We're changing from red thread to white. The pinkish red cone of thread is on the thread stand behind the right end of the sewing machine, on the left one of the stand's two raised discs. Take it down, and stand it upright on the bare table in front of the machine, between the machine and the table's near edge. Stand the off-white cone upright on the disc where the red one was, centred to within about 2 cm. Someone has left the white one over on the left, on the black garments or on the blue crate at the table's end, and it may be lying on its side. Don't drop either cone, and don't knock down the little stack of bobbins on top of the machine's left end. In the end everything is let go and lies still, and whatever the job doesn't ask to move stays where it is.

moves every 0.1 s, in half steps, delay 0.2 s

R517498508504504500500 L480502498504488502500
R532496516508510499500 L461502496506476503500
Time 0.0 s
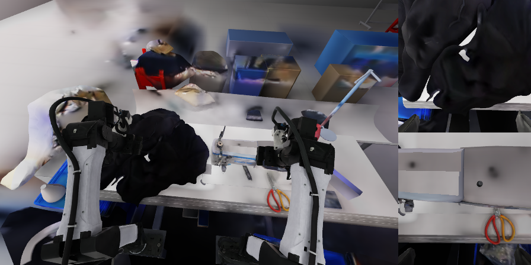C549 R569632331506588547600499491092 L435631343502587549600502493092

R554494530514516496500 L431502492513458505500
R567496537516518496500 L410496486519444506500
R583498543520524498500 L391496480521428508500
R594500546520526498500 L379500480523420507500
R598504549520528500500 L370506477523414507500
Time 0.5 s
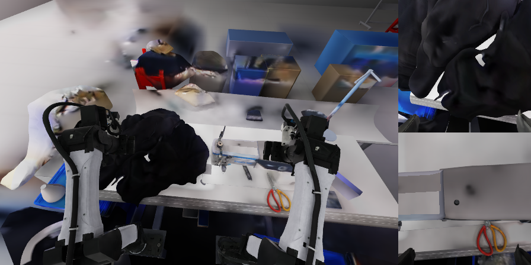C549 R580629338516581556598496479092 L422633343486583554598505517092

R599506553520528502500 L366508473523412507500
R599510557519528504500 L364516471521410508500
R599514559517526504500 L361524468521408508500
R600512563516526502500 L359542466519408506500
R600504565516524500500 L355560468515408506500
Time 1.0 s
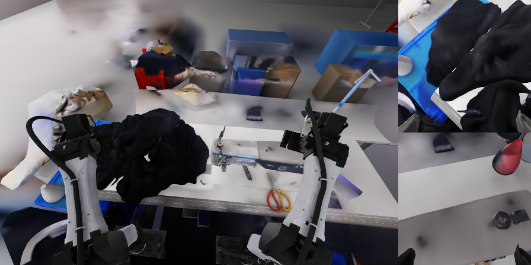C549 R601628350529571564592496462092 L398636342455574551578504562092

R602496567516524498500 L359576468511412505500
R604496566514522496500 L363582466509414505500
R607500568512522497500 L369586463509418505500
R607502568510522497500 L371588463509422505500
R604510566509522495500 L377592464505428506500
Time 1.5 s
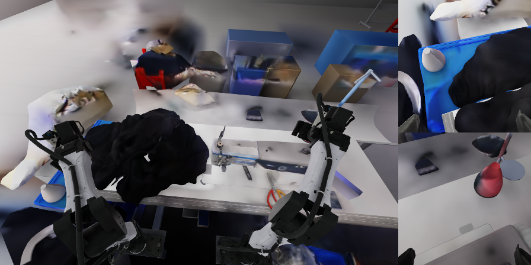C549 R621631365538565566587499450092 L369649339431568525534500594092

R600516565509520495500 L381594465503432506500
R589530556507518495500 L388588471503442508500
R580540551508516497500 L389572479505448511500
R563550541504512498500 L399558481505456511500
R554552534504510500500 L408554485503462512500
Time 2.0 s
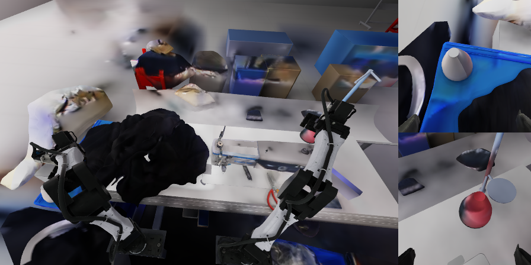C549 R640638382547560565581500442092 L344676334428569491491503600092

R543548527502508500500 L420546487503468510500
R537544522502506500500 L426540488501470510500
R532536518504506498500 L437526491503474510500
R530530515504506498500 L447520492503478510500
R521524504 L463504492503484510500
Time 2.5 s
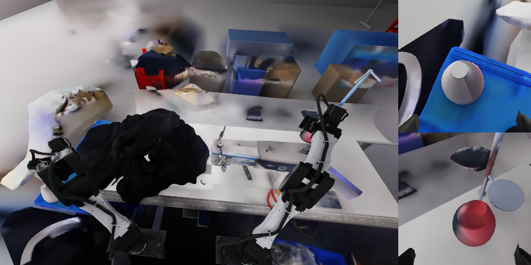C549 R647649389548559565580500440092 L330690332430568477473504596092

R516526498498506502500 L475494493501488510500
R514520496498506502500 L481486494501492508500
R513520494498506502500 L481484496503492508500
R513520494498504502500 L483486496503494508500
R511520495 L483488496503494508500
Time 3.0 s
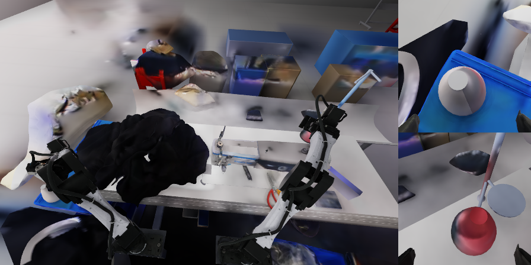C549 R648649390549558565580500440092 L327692332430567474469504595092

R509520495496504504500 L487492495501494506500
R506516497 L490494497
R502510500 L496496498
R502494500
R500484500
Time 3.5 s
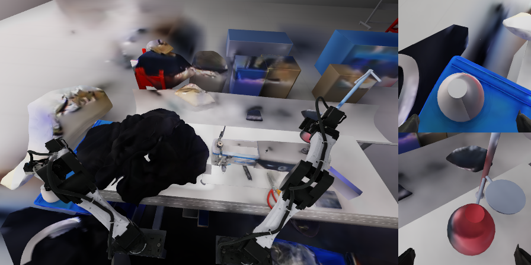C549 R649654390549560563579500438092 L325691331429564473466502594092

R500484500
R500484500
R500488500
R500490500
R500492500
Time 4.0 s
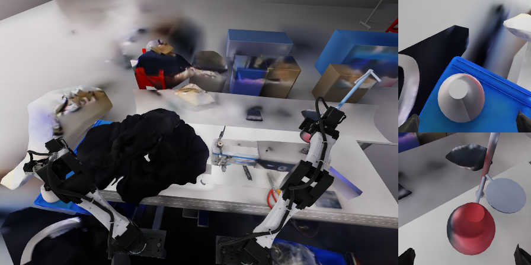C549 R649653390549560563579501438092 L325691331429564473466502594092

R500494500
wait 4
R511512509 L491516493
R522526518 L482532484
R535552528500502500500 L473554473
R540580536 L476576465497504492500
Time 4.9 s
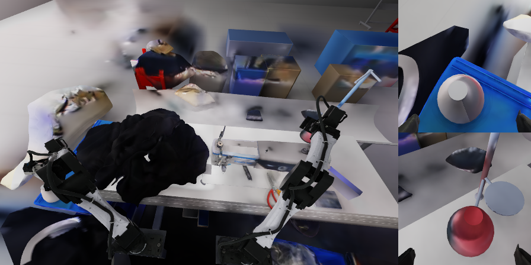C549 R651650391550558564578501438092 L323691331427563473465499594092

R536586536 L484586470495506489500
R530576533 L491588477494508487500
R523552528 L497574488495508489500
R519538524 L499566492497508490500
R512524517 L506548495497506490500
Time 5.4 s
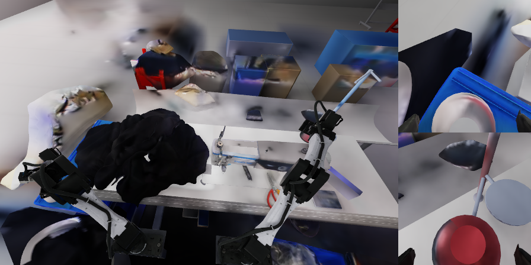C549 R657664396550560562578501437092 L316700326427562472463498593092

R507520509 L510536497497506490500
R505516507 L512526499497506492500
R505514506 L512522499497506492500
R503516506500500500495 L512522499497506492495
R503518506500500500495 L512522501497506494495
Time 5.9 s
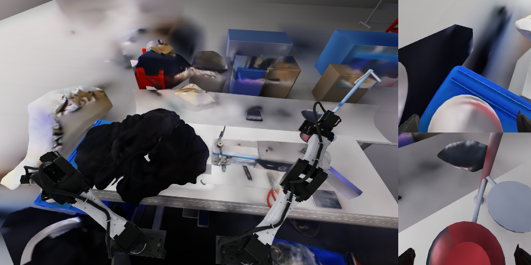C549 R659666398551559563578501437092 L315705325428563472464500593092

R500518504498500500492 L512522499499504494492
R500518502498500502492 L508516499500502496492
R498512500498500500492 L504508500500502498492
R498506500498500500492 L502504500500500500492
R498502500498500500492 L500500500500500500492
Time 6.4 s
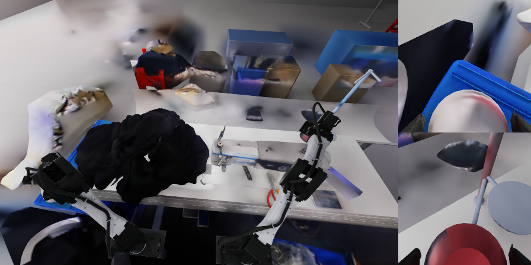C549 R659667399551559563578501437080 L316707325429565473466501594080

R498504500498500500492 L500500500500500500492
R496502500500498500492 L500500500500500500495
R496502500500498500495 L500500500500500500495
R496504500498498502495 L500500500500500500506
R496504500498498502506
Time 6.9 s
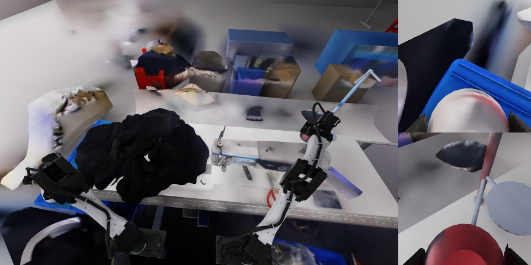C549 R660667399551559563577500437072 L316708325429565474466501594076

hold
hold
R493482493 L502474500
R488464487 L502448500
R477434478 L504406500
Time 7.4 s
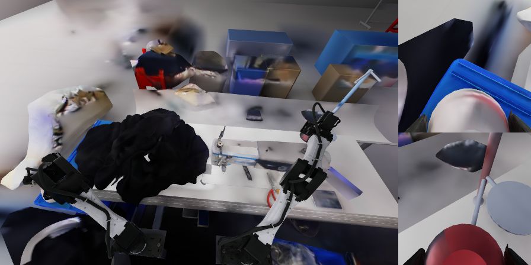C549 R660667398551559563577500437072 L316708325429565474466501594076

R468402469 L500362502
R449370460506500495500 L491312509507500511500
R436338455511500491500 L484274516512500519506
R422310451515500488500 L520286516515504522500
R500500500500500500500 L500500500500500500506
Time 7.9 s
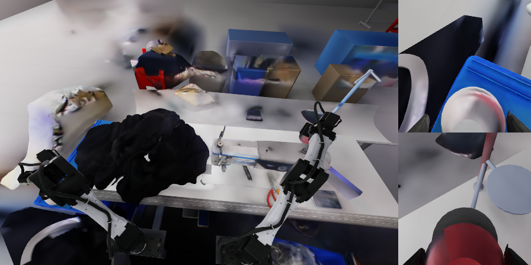C549 R653665391547568557578500437072 L320693322435570470467510594070

R500500500 L500500500500500500506
R506534501 L508534499493500491500
R497510490 L508486501500502498506
R504466498506500495500 L497466508503500506500
R504460500507500495500 L497468508503500506506
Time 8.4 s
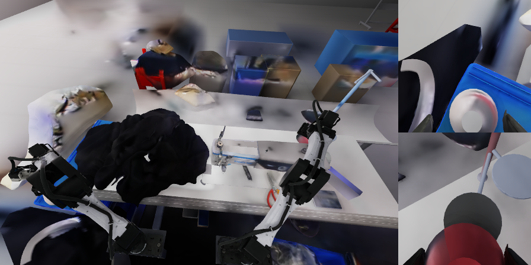C549 R649665390544570556578500438072 L321689322435570470467510594065

R504460500507500495500 L497466508505500507500
R506458501507502493500 L495464509505500507506
R506460499507502493500 L495466509505500507500
R504460502507500493500 L495466507505500507506
R504462502507500495500 L494468505503500508500
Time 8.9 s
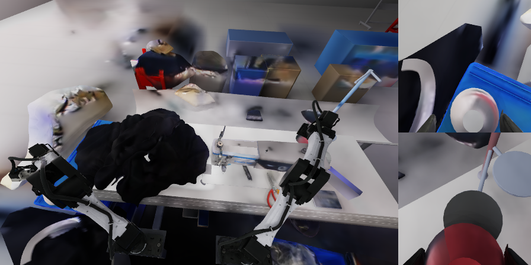C549 R649665390544571555578500438072 L321689322435570470467510594058

R504464500507500495500 L494474505503500506506
R504466500506500495500 L496484502
R500472498 L500496500500500502506
R498476498
R496482498 L502504498498500500506
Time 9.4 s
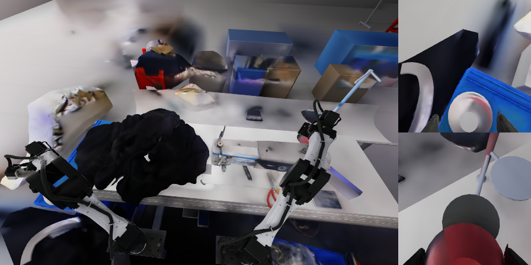C549 R650663390545569557578500438072 L320685322433569471467507594052

R496492498 L502504498
L502506498498500498506
R498504500 L502506498
R498506500 L502506498500500500506
R498504502 L502506498
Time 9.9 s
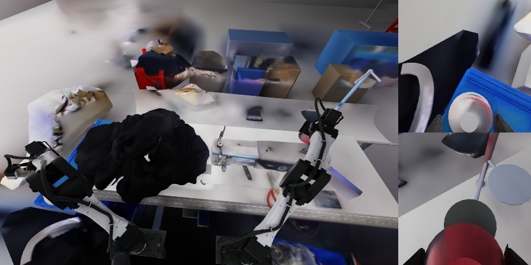C549 R650660390546568557578500438072 L320684322433568471467507594046

R500504502 L504506498498500498506
R500506502 L506506497
R500506502 L504506498498500498506
R500506502 L504506498
R500506502 L504506500500500498506
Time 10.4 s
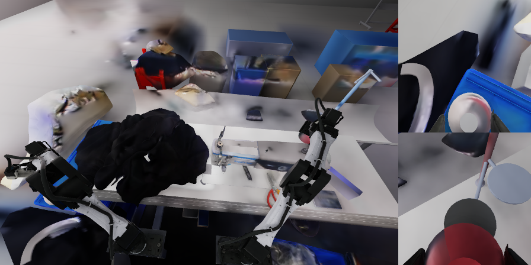C549 R650660390546568557578500438072 L320684322433568471466507594040

R500506500
R500508500 L500500502500500500506
R500508500
R500508500 L500500502500500500506
R500508500
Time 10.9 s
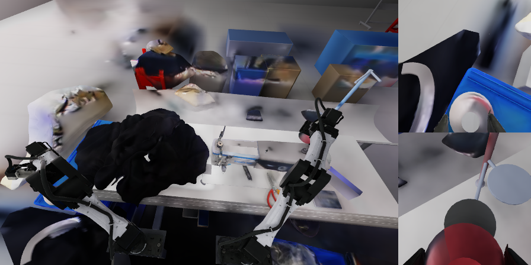C549 R650660390546568558578500438072 L320685322433568471466507594034

R500508500 L500500502500500500506
R500508500
R500508500 L498500502500500500506
R500508500
R500508500 L498500500500500500506
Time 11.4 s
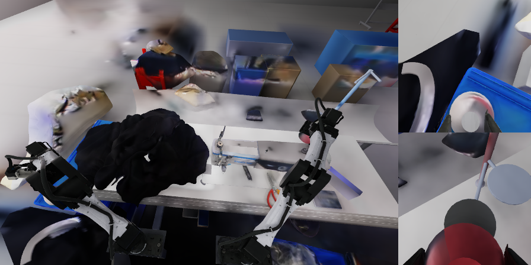C549 R650660390546568558578500438072 L321685322433569471467508594028

R500508500
R500508500 L498498500500500500506
R500506500
R500508500 L498498502500500500506
R500506500 L496498502
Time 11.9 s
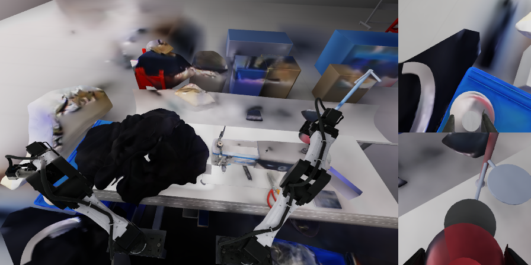C549 R650660390546568558578500438072 L321685322434569471467508594023

R500508500 L496498502502500502506
R498506500 L496498502
R500506500 L498500500500500500506
R500506500
R500506500 L498500502502500500506
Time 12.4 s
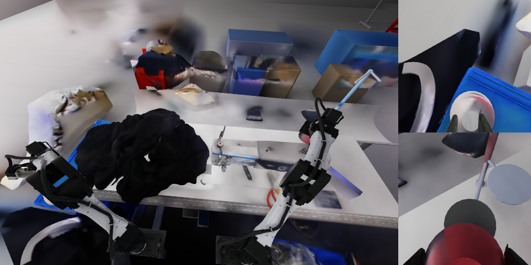C549 R650660390546568558578500438072 L321685322434569471467508594016

R500506500
R500506500 L498502500500500500506
R500506500
R500506500 L500502500500500500506
R500506500
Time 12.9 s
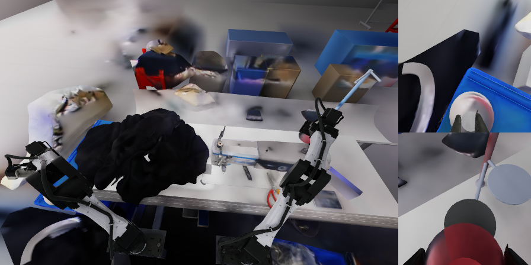C549 R650660390546568558578500438072 L320684322433568471467508594010

R500506500 L500504500500500500506
R500506500
R500504500 L500504500500500500506
L500504500
L502504498500500498506
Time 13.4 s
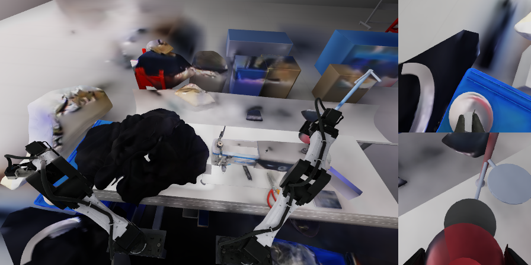C549 R650660390546568557578500438072 L320684322433568471467507594004

L502504498
L502504498500500498506
L502504500
L502504498500500500506
L502504498
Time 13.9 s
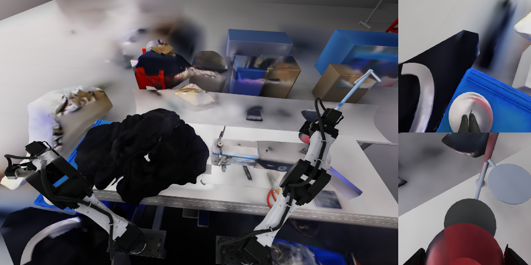C549 R650660390546568557578500438072 L320684322433568471467507594000

L502504498500500498540
L502504498500500498540
L502504498500500498540
L502504500500500498540
L502504500500500498540
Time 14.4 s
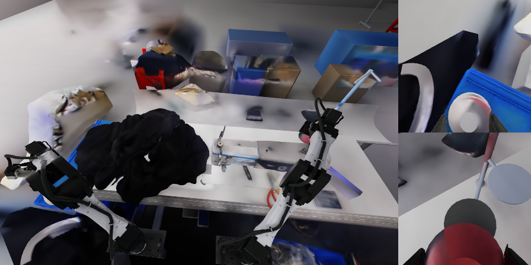C549 R650660390546568557578500438072 L320684322433568471467507594050

L502504500500500498522
L502504500500500500508
hold
hold
hold
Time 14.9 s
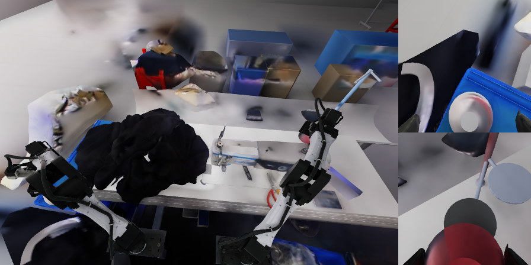C549 R650660390546568557578500438072 L320684322433568471467507594091

hold
L500516502502500504500
L498530504505500509500
L500550504505500511500
L502562504505500511500
L502570502501498506500
L502578500498498500500
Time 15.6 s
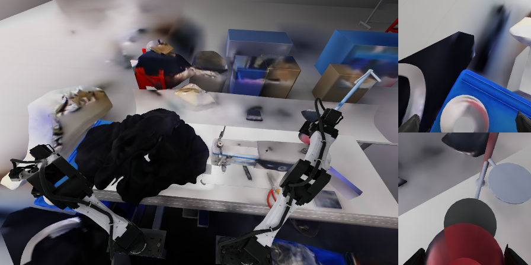C549 R650660390546568557578500438072 L319689323428565474466500594091

L502572498
L502558496
L502534496
L502520498
L502512498
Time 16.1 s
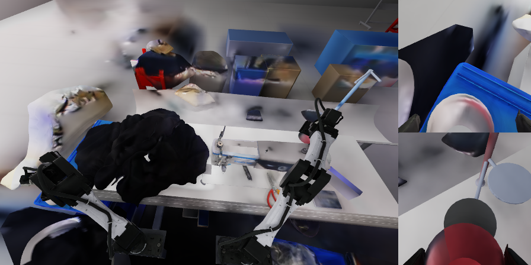C549 R650660390546568557578500438072 L318702324427564475466498594091

L500510496
L502510496496500500494
L502510496496500500494
L504510496496500498489
L502506496496500500489
L500502498498500500489
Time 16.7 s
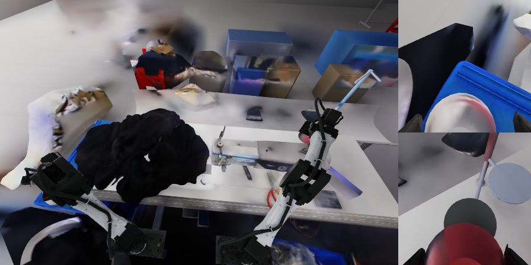C549 R650660390546568557578500438072 L319704323427564475466498594082

L500500498498500500489
L500498500498500500489
L500500502500500500489
L500500502500500500489
L500500504500502500489
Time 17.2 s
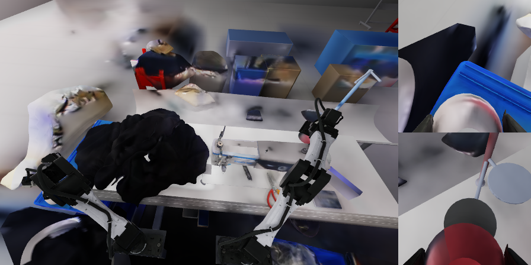C549 R650660390546568557578500438072 L319704323427563474465499594060

L500500504500502500489
L500500504500502500494
L500500504500502500494
L500500504500500500494
L500500504500500500504
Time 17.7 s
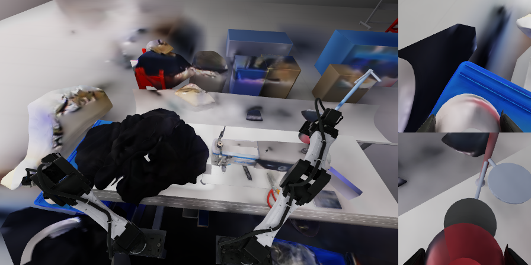C549 R650660390546568557578500438072 L319704323427563474465499594060

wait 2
R498480498504500498500 L500476504
R496462496506500497500 L500452504
R489432491507500495500 L501408506
R480404486511500493500 L499368506504500504500
R463366478515500490500 L495320511509500511500
R444332468517502488500 L484276520516500520500
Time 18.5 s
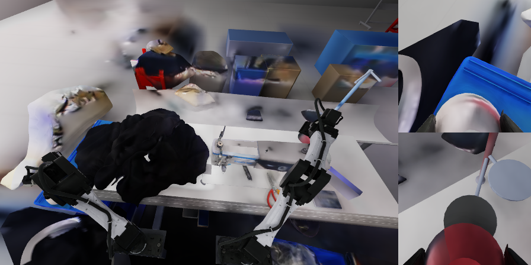C549 R649661389545570556578500438072 L323702321433568470467509594059

R421308459519500488500 L512264531521504528500
R406304456519500488500 L546276535523508528500
R397332447517498490500 L591324538523512524500
R396366440513496492500 L617366537523514522500
R391404428509492495500 L638404526522516516500
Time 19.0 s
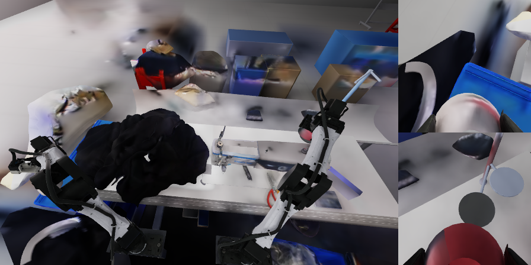C549 R635638383545567560580499440072 L331672328429566478473504596059

R388430422508488497500 L645424517519516512500
R384448421508484497500 L644432511521518512500
R382454423510480497500 L644434510524522513500
R378460421508474497500 L643440504526526513500
R378464423508470497500 L645446497527528511500
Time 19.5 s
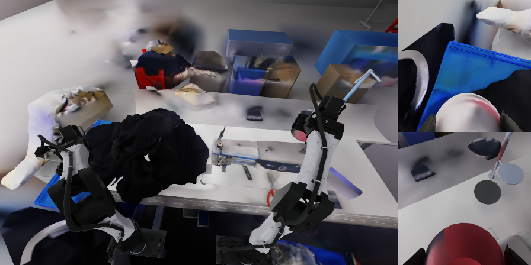C549 R614628368540566563585499447072 L363662336424566498494495600059

R380472421508466497500 L644454495527530509500
R380484417508464499500 L642460496527532509500
R383494411506460499500 L642466494527534507500
R383500409506456499500 L642470490527536505500
R388506406506452499500 L639474484525538503500
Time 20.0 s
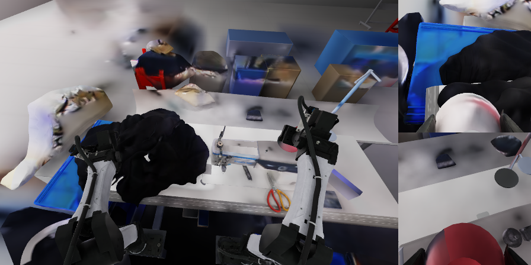C549 R593626351528564571593500463072 L397658339428563530526485595059

R390512406504448500500 L635478482524540501500
R394522406504444502500 L632484479522542499500
R401530407506442501500 L632488477520544496500
R406554418508442501500 L632490477519546494500
R410570432508440499500 L630492477519546492500
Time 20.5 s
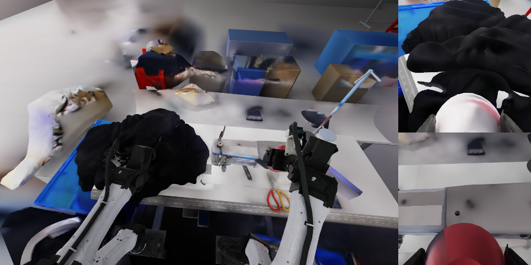C549 R574630331507565575600501491072 L431659337448561560563479575059

R422594455508444501500 L630498477515544494500
R435608475508450501500 L628502477514542496500
R451616494508460501500 L626508479510536501500
R462616504508468501500 L627514481506532503500
R469618508506474503500 L627518483505526507500
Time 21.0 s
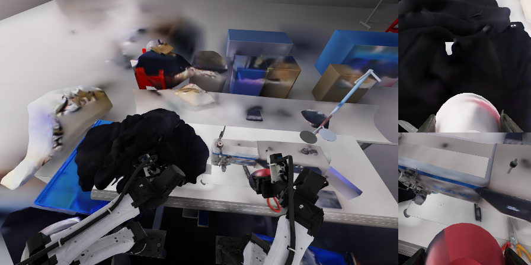C549 R563651322486565575598500519072 L464663332479560577589478541059

R471622507505476506500 L631512487505522507500
R471616507505480506500 L638506492505520507500
R471610507503480506500 L640502494505518506500
R472598505501484508500 L629508497505516506500
R474592501499488510500 L619514500504514504500
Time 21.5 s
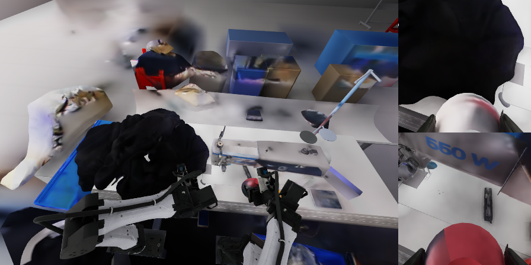C549 R562674324480563575596496528072 L490673326487564576598495521059

R474574499501490510500 L590526512506508499500
R476560499501492508500 L569534520508504497500
R478546499501492508500 L541534523508500497500
R477540497499494510500 L529530523507500495500
R479530494499496510500 L517516522507498495500
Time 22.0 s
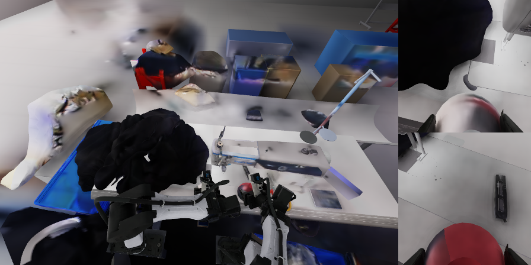C549 R562691327477563574595497532072 L511687326491564576599502511059

R479524494501496508500 L502512520506498497500
R481514494501496508500 L494504515
R481510494499496508500 L491496513
R481508494499496508500 L489492511504496500500
R481508494499496508500 L489492511504496500500
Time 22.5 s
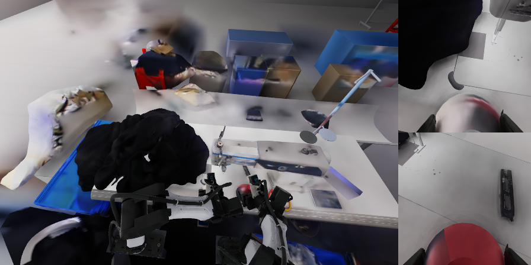C549 R561695327477563574594497533072 L515691327494564577600499509059

R481508492499496508500 L489492511504494500500
R483508492499496508500 L489492511504494500500
R485508492499498508500 L489492511504494500500
R487506493499498506500 L491492511
R491506495 L493492507
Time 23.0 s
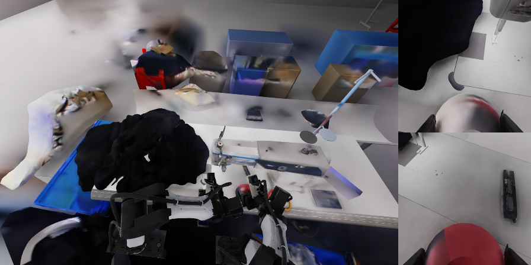C549 R560695327474562574594498534072 L515691327493563577600500509059

R495506494 L496492504
R498506496 L498494502
R498504496 L500494502
R500504496 L500496502
R500504496 L502496500
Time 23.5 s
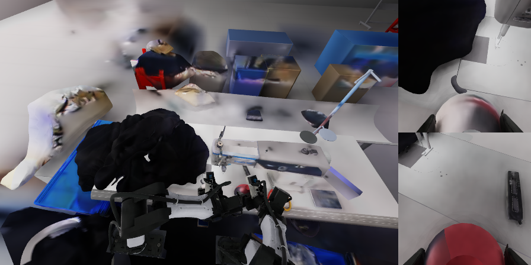C549 R559695327473562574594500535072 L514691328492562578599500511059

R500504496
R500504496 L502496500
R500504498 L504496500
R502504498
R502504498 L502496500
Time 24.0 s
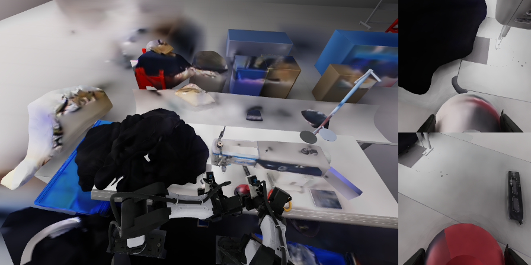C549 R559695326473562574594500535072 L514690328492562578599500511059

L502496500
L502496500
L502496500
L502498500
L502498500
hold
L502500500
L502504500
R502500500500500500520 L502504500500502500533
R502500500500500500520 L500504500500502500533
R502496502502500498511 L500506500500502500518
R505488509506500497500 L500508498
R505488509506500497500 L498508496
R505488509506500497500 L498510496
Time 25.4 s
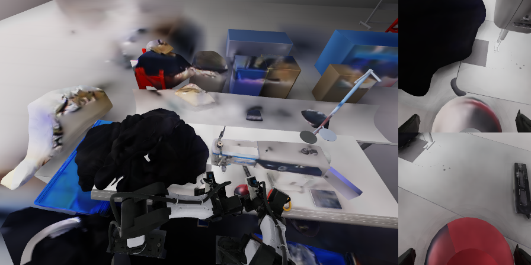C549 R558697325472564572594503534091 L514690329492561579599498512091

R505478506506500497500 L499494490
R504468502 L498476486
R508448497 L502444480
R514428498506500497500 L513416476497500494500
R514398496511498495500 L513388474496502486500
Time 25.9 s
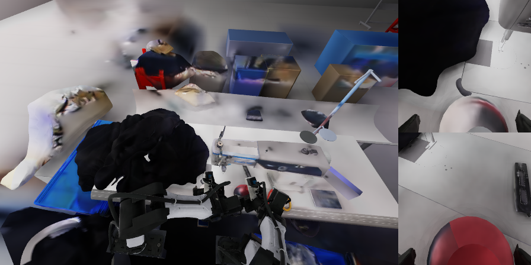C549 R558696324472564571594504534091 L511688328489561578599503511091

R511378493513496492500 L501376474496502482500
R477390495523496491500 L458388483488506483500
R445412498531498490500 L427406492482510484500
R423446495526502497500 L400426502475514491500
R424480491515510506500 L380446506470514501500
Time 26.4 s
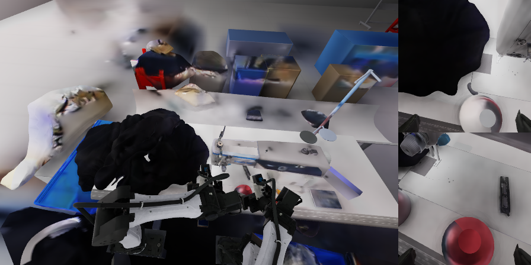C549 R557679320475562575594498534091 L506665325493563577599499510091

R445504492503520512500 L382462510469516508500
R463508496499528510500 L387468511467516510500
R478510503497534508500 L389474515467516510500
R485510506497536506500 L398470520469516508500
R489512509496540504500 L418464522472518503500
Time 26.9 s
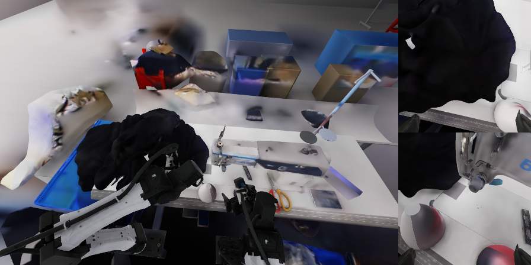C549 R536673318468551580591492541091 L473650329492574566599499513091

R489510511498540504500 L432466522476518501500
R485514514496544504500 L448472520478520501500
R482520514494546505500 L456476519480520498500
R480520514494546505500 L468480520484518498500
R478514517497546506500 L476484519486516498500
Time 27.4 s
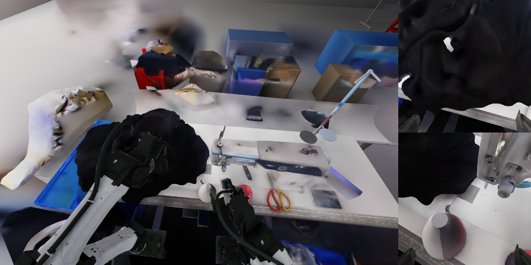C549 R525676317474554580594495534091 L452643334488582556599503516091

R478502519499542508500 L496490515489516495500
R472488521501538512500 L509494511493514495500
R472476521506532515500 L517498508495512494500
R472476517506526515500 L517498506495508494500
R483476514508520513500 L515498506495506494500
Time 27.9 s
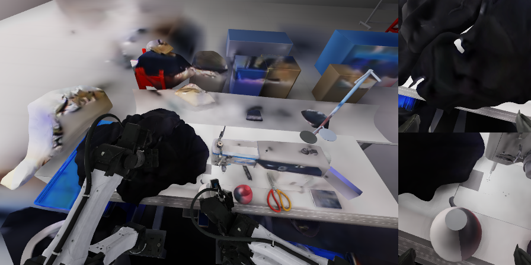C549 R519683317488561578598495519091 L446641335489584552599506512091

R489474513509516511500 L513498509497504492500
R495474513509512509500 L511500507497504494500
R493472513509508507500 L508500503
R493474513509506507500 L504498502
R493474511507506505500
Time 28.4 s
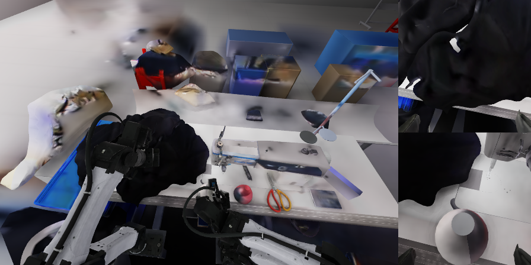C549 R517683318493561579599497511091 L448641336492586551600504509091

R497482508504504504500
R498490504
hold
hold
hold
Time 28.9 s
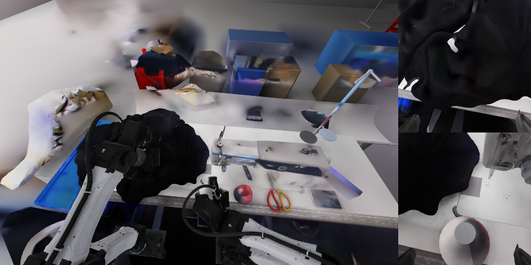C549 R516680319493558581600500509091 L448641336493586551600503508091

hold
R497516508
R496534515
R496558521
R508586519495498491500
R512590515490496487500
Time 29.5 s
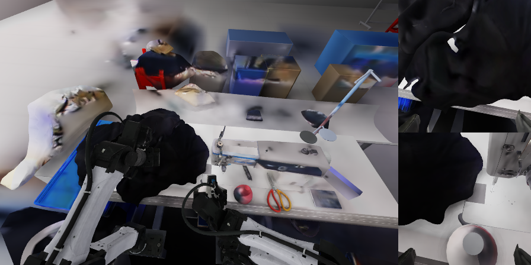C549 R513679322491555583600505508091 L448641336493586551600503509091

R513582511490494487500
R511566505491492489500
R512560501491492489500
R511548495491492489500
R511538491491492491500
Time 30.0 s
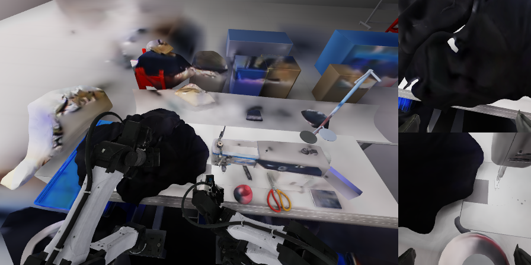C549 R512690328493555584600504506091 L448641336493586551600503509091

R511530489491494493500
R511526489493494493500
R511526489493494493495
R511524489493494495495
R509520491494496497492
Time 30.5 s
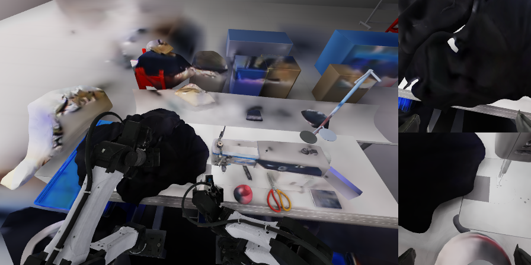C549 R513693328493556582600501508089 L448641336493586551600503509091

R504512496496498498492
R500504498500498498492
R500502498500500500492
R502502498500500500492
R500502498500500500492
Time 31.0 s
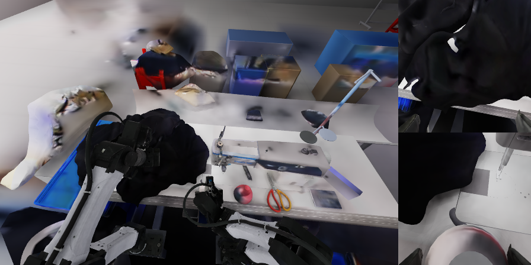C549 R514695327493558581600500509075 L448641336493586551600503509091

R500502498500500500495
R502502498498500500495
R501488494498500500506
R501474490
R500446486
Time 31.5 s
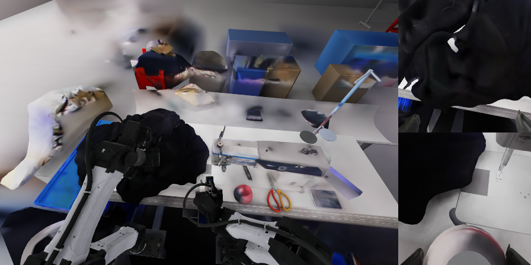C549 R514695327493558581600500509075 L448641336493586551600503509091

R492422487
R495386491509504509500
R496352496516508516500
R519328506520514520500
R545320509520520520500
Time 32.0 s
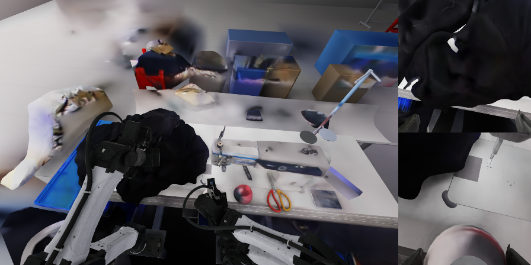C549 R518688319496566575599492512075 L448641336493586551600503509091

R570322510520522516500
R582326513520524514500
R590332512518522512500
R594340511513520509500
R591358518511516505500
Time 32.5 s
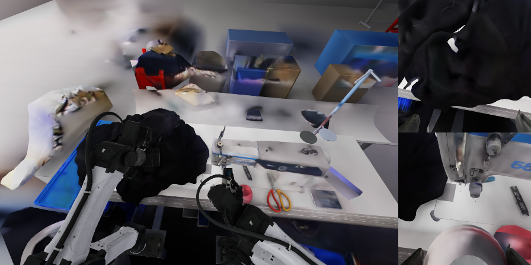C549 R533659319504562578600498497075 L448641336493586551600503509091

R583374523510510503500
R580396531508508499500
R579410539506506497500
R585420559504508498500
R591420576508508497500
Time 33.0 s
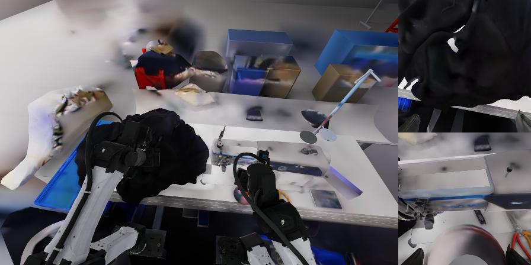C549 R556639325520560577597501475075 L448641336493586551600503509091

R597424589510512497500
R599430591510514497500
R603434593510516497500
R609432592513518494500
R615434591513518494500
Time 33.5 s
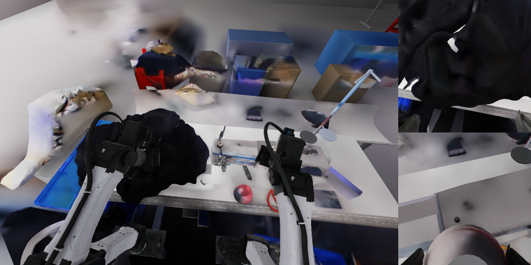C549 R579634343532564570591500459075 L448641336493586551600503509091

R621440589513520494500
R625446586513518494500
R625450586513516492500
R626454584511514493500
R626456584511512493500
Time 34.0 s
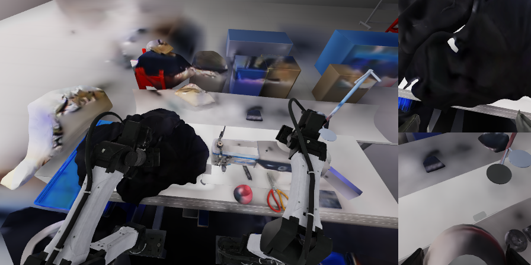C549 R605632362542564565584500445075 L448641336493586551600503509091

R628468582511510493500
R626480578511510493500
R621504573509508493500
R617520571507506493500
R606540564507502493500
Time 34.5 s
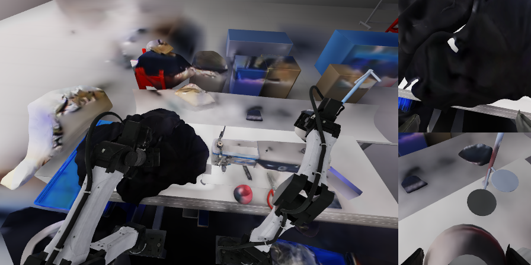C549 R632636380549562561578501437075 L448641336493586551600503509091

R599550559507500493500
R584550551509498493500
R576544548511496491500
R559534541511496491500
R547528539511496491500
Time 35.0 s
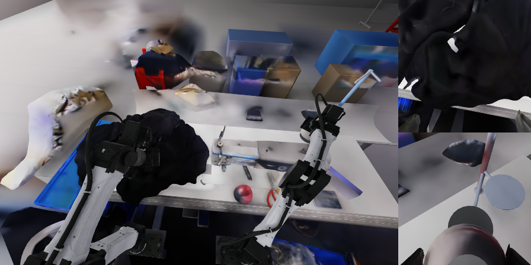C549 R652657392550564559576500435075 L448641336493586551600503509091

R534516532509496491500
R528508529509498493500
R525492523511498491500
R520500520507498493500
R513500511
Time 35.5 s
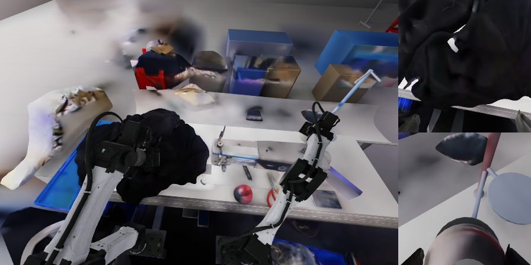C549 R658667398550561561577500436074 L448641336493586551600503509091

R511500507
R509500505
R509500505
R509500505
R509500505
R508500501
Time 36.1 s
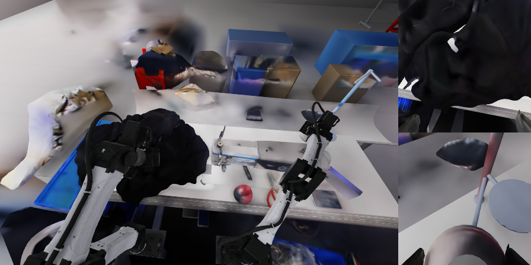C549 R659667399551560562577500436074 L448641336493586551600503509091

R506500499
R504500500
hold
hold
hold
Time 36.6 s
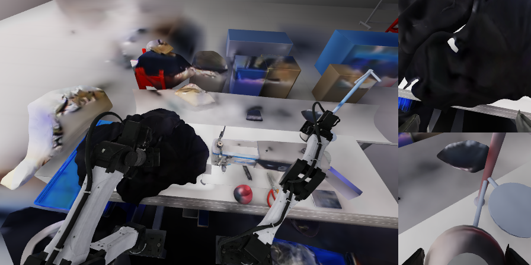C549 R660667400551559563578500437074 L448641336493586551600503509091

hold
R502500498500502500518
R502500498500502500518
R500500498500502500510
hold
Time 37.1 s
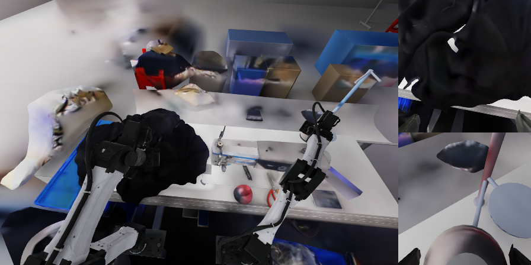C549 R660668399551559563577500437091 L448641336493586551600503509091

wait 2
R491484493
R484470484
R472436471
R465386462507500495500
R456336449513500490500
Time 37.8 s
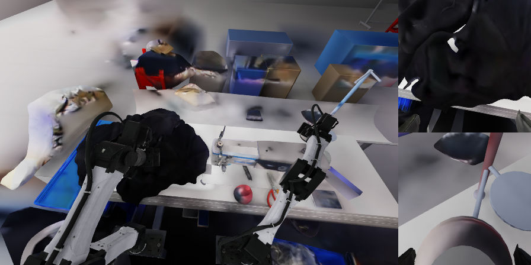C549 R658674397548564559578500437091 L448641336493586551600503509091

R449320439513500490500
R444338434511500493500
R444368434507500495500
R448400438
R453414443
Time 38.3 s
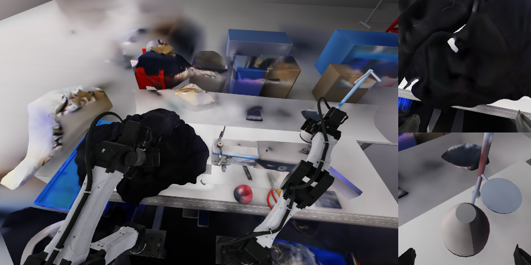C549 R650650387550560562578500437091 L448641336493586551600503509091

R460424452
R463426456506500497500
R472440469506500495500
R481452478506500497500
R486464485
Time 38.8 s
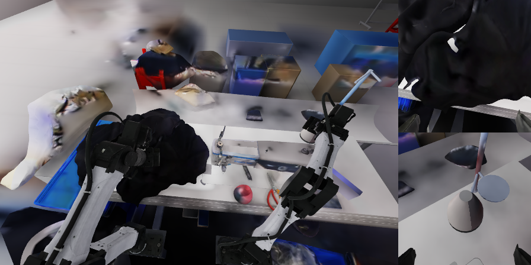C549 R644640379550561562578500437091 L448641336493586551600503509091

R488470487
R488468487
R488468487
R491468489
R493474493
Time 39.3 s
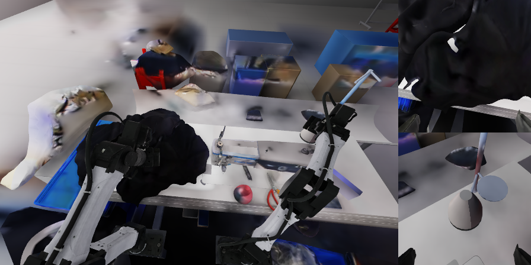C549 R643639378550561562578500437091 L448641336493586551600503509091

R498488496
hold
R500506500
R500506500
R500506500
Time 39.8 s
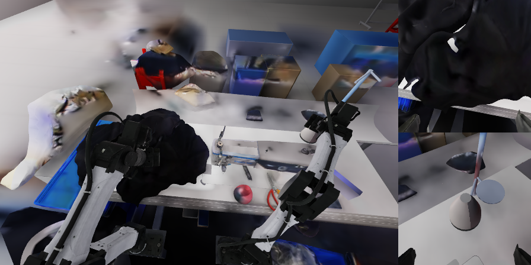C549 R642635377551559563578500437091 L448641336493586551600503509091

hold
hold
hold
hold
hold
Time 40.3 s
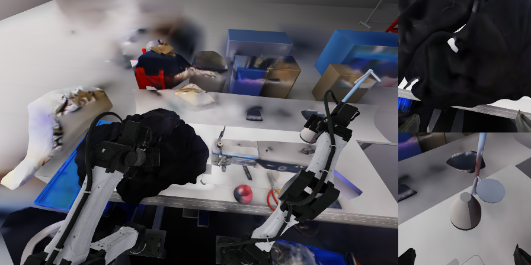C549 R642636377551559563577501437091 L448641336493586551600503509091

hold
hold
hold
hold
hold
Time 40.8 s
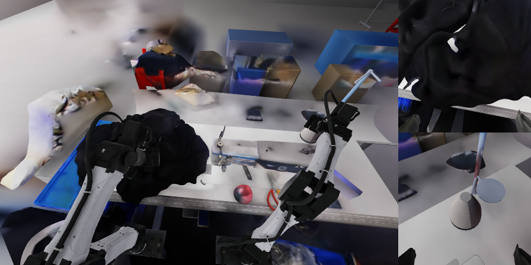C549 R642636377551559563577501437091 L448641336493586551600503509091

hold
hold
hold
hold
hold
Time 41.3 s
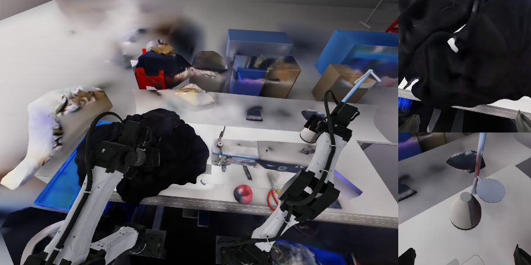C549 R642636377551559563577501437091 L448641336493586551600503509091

done
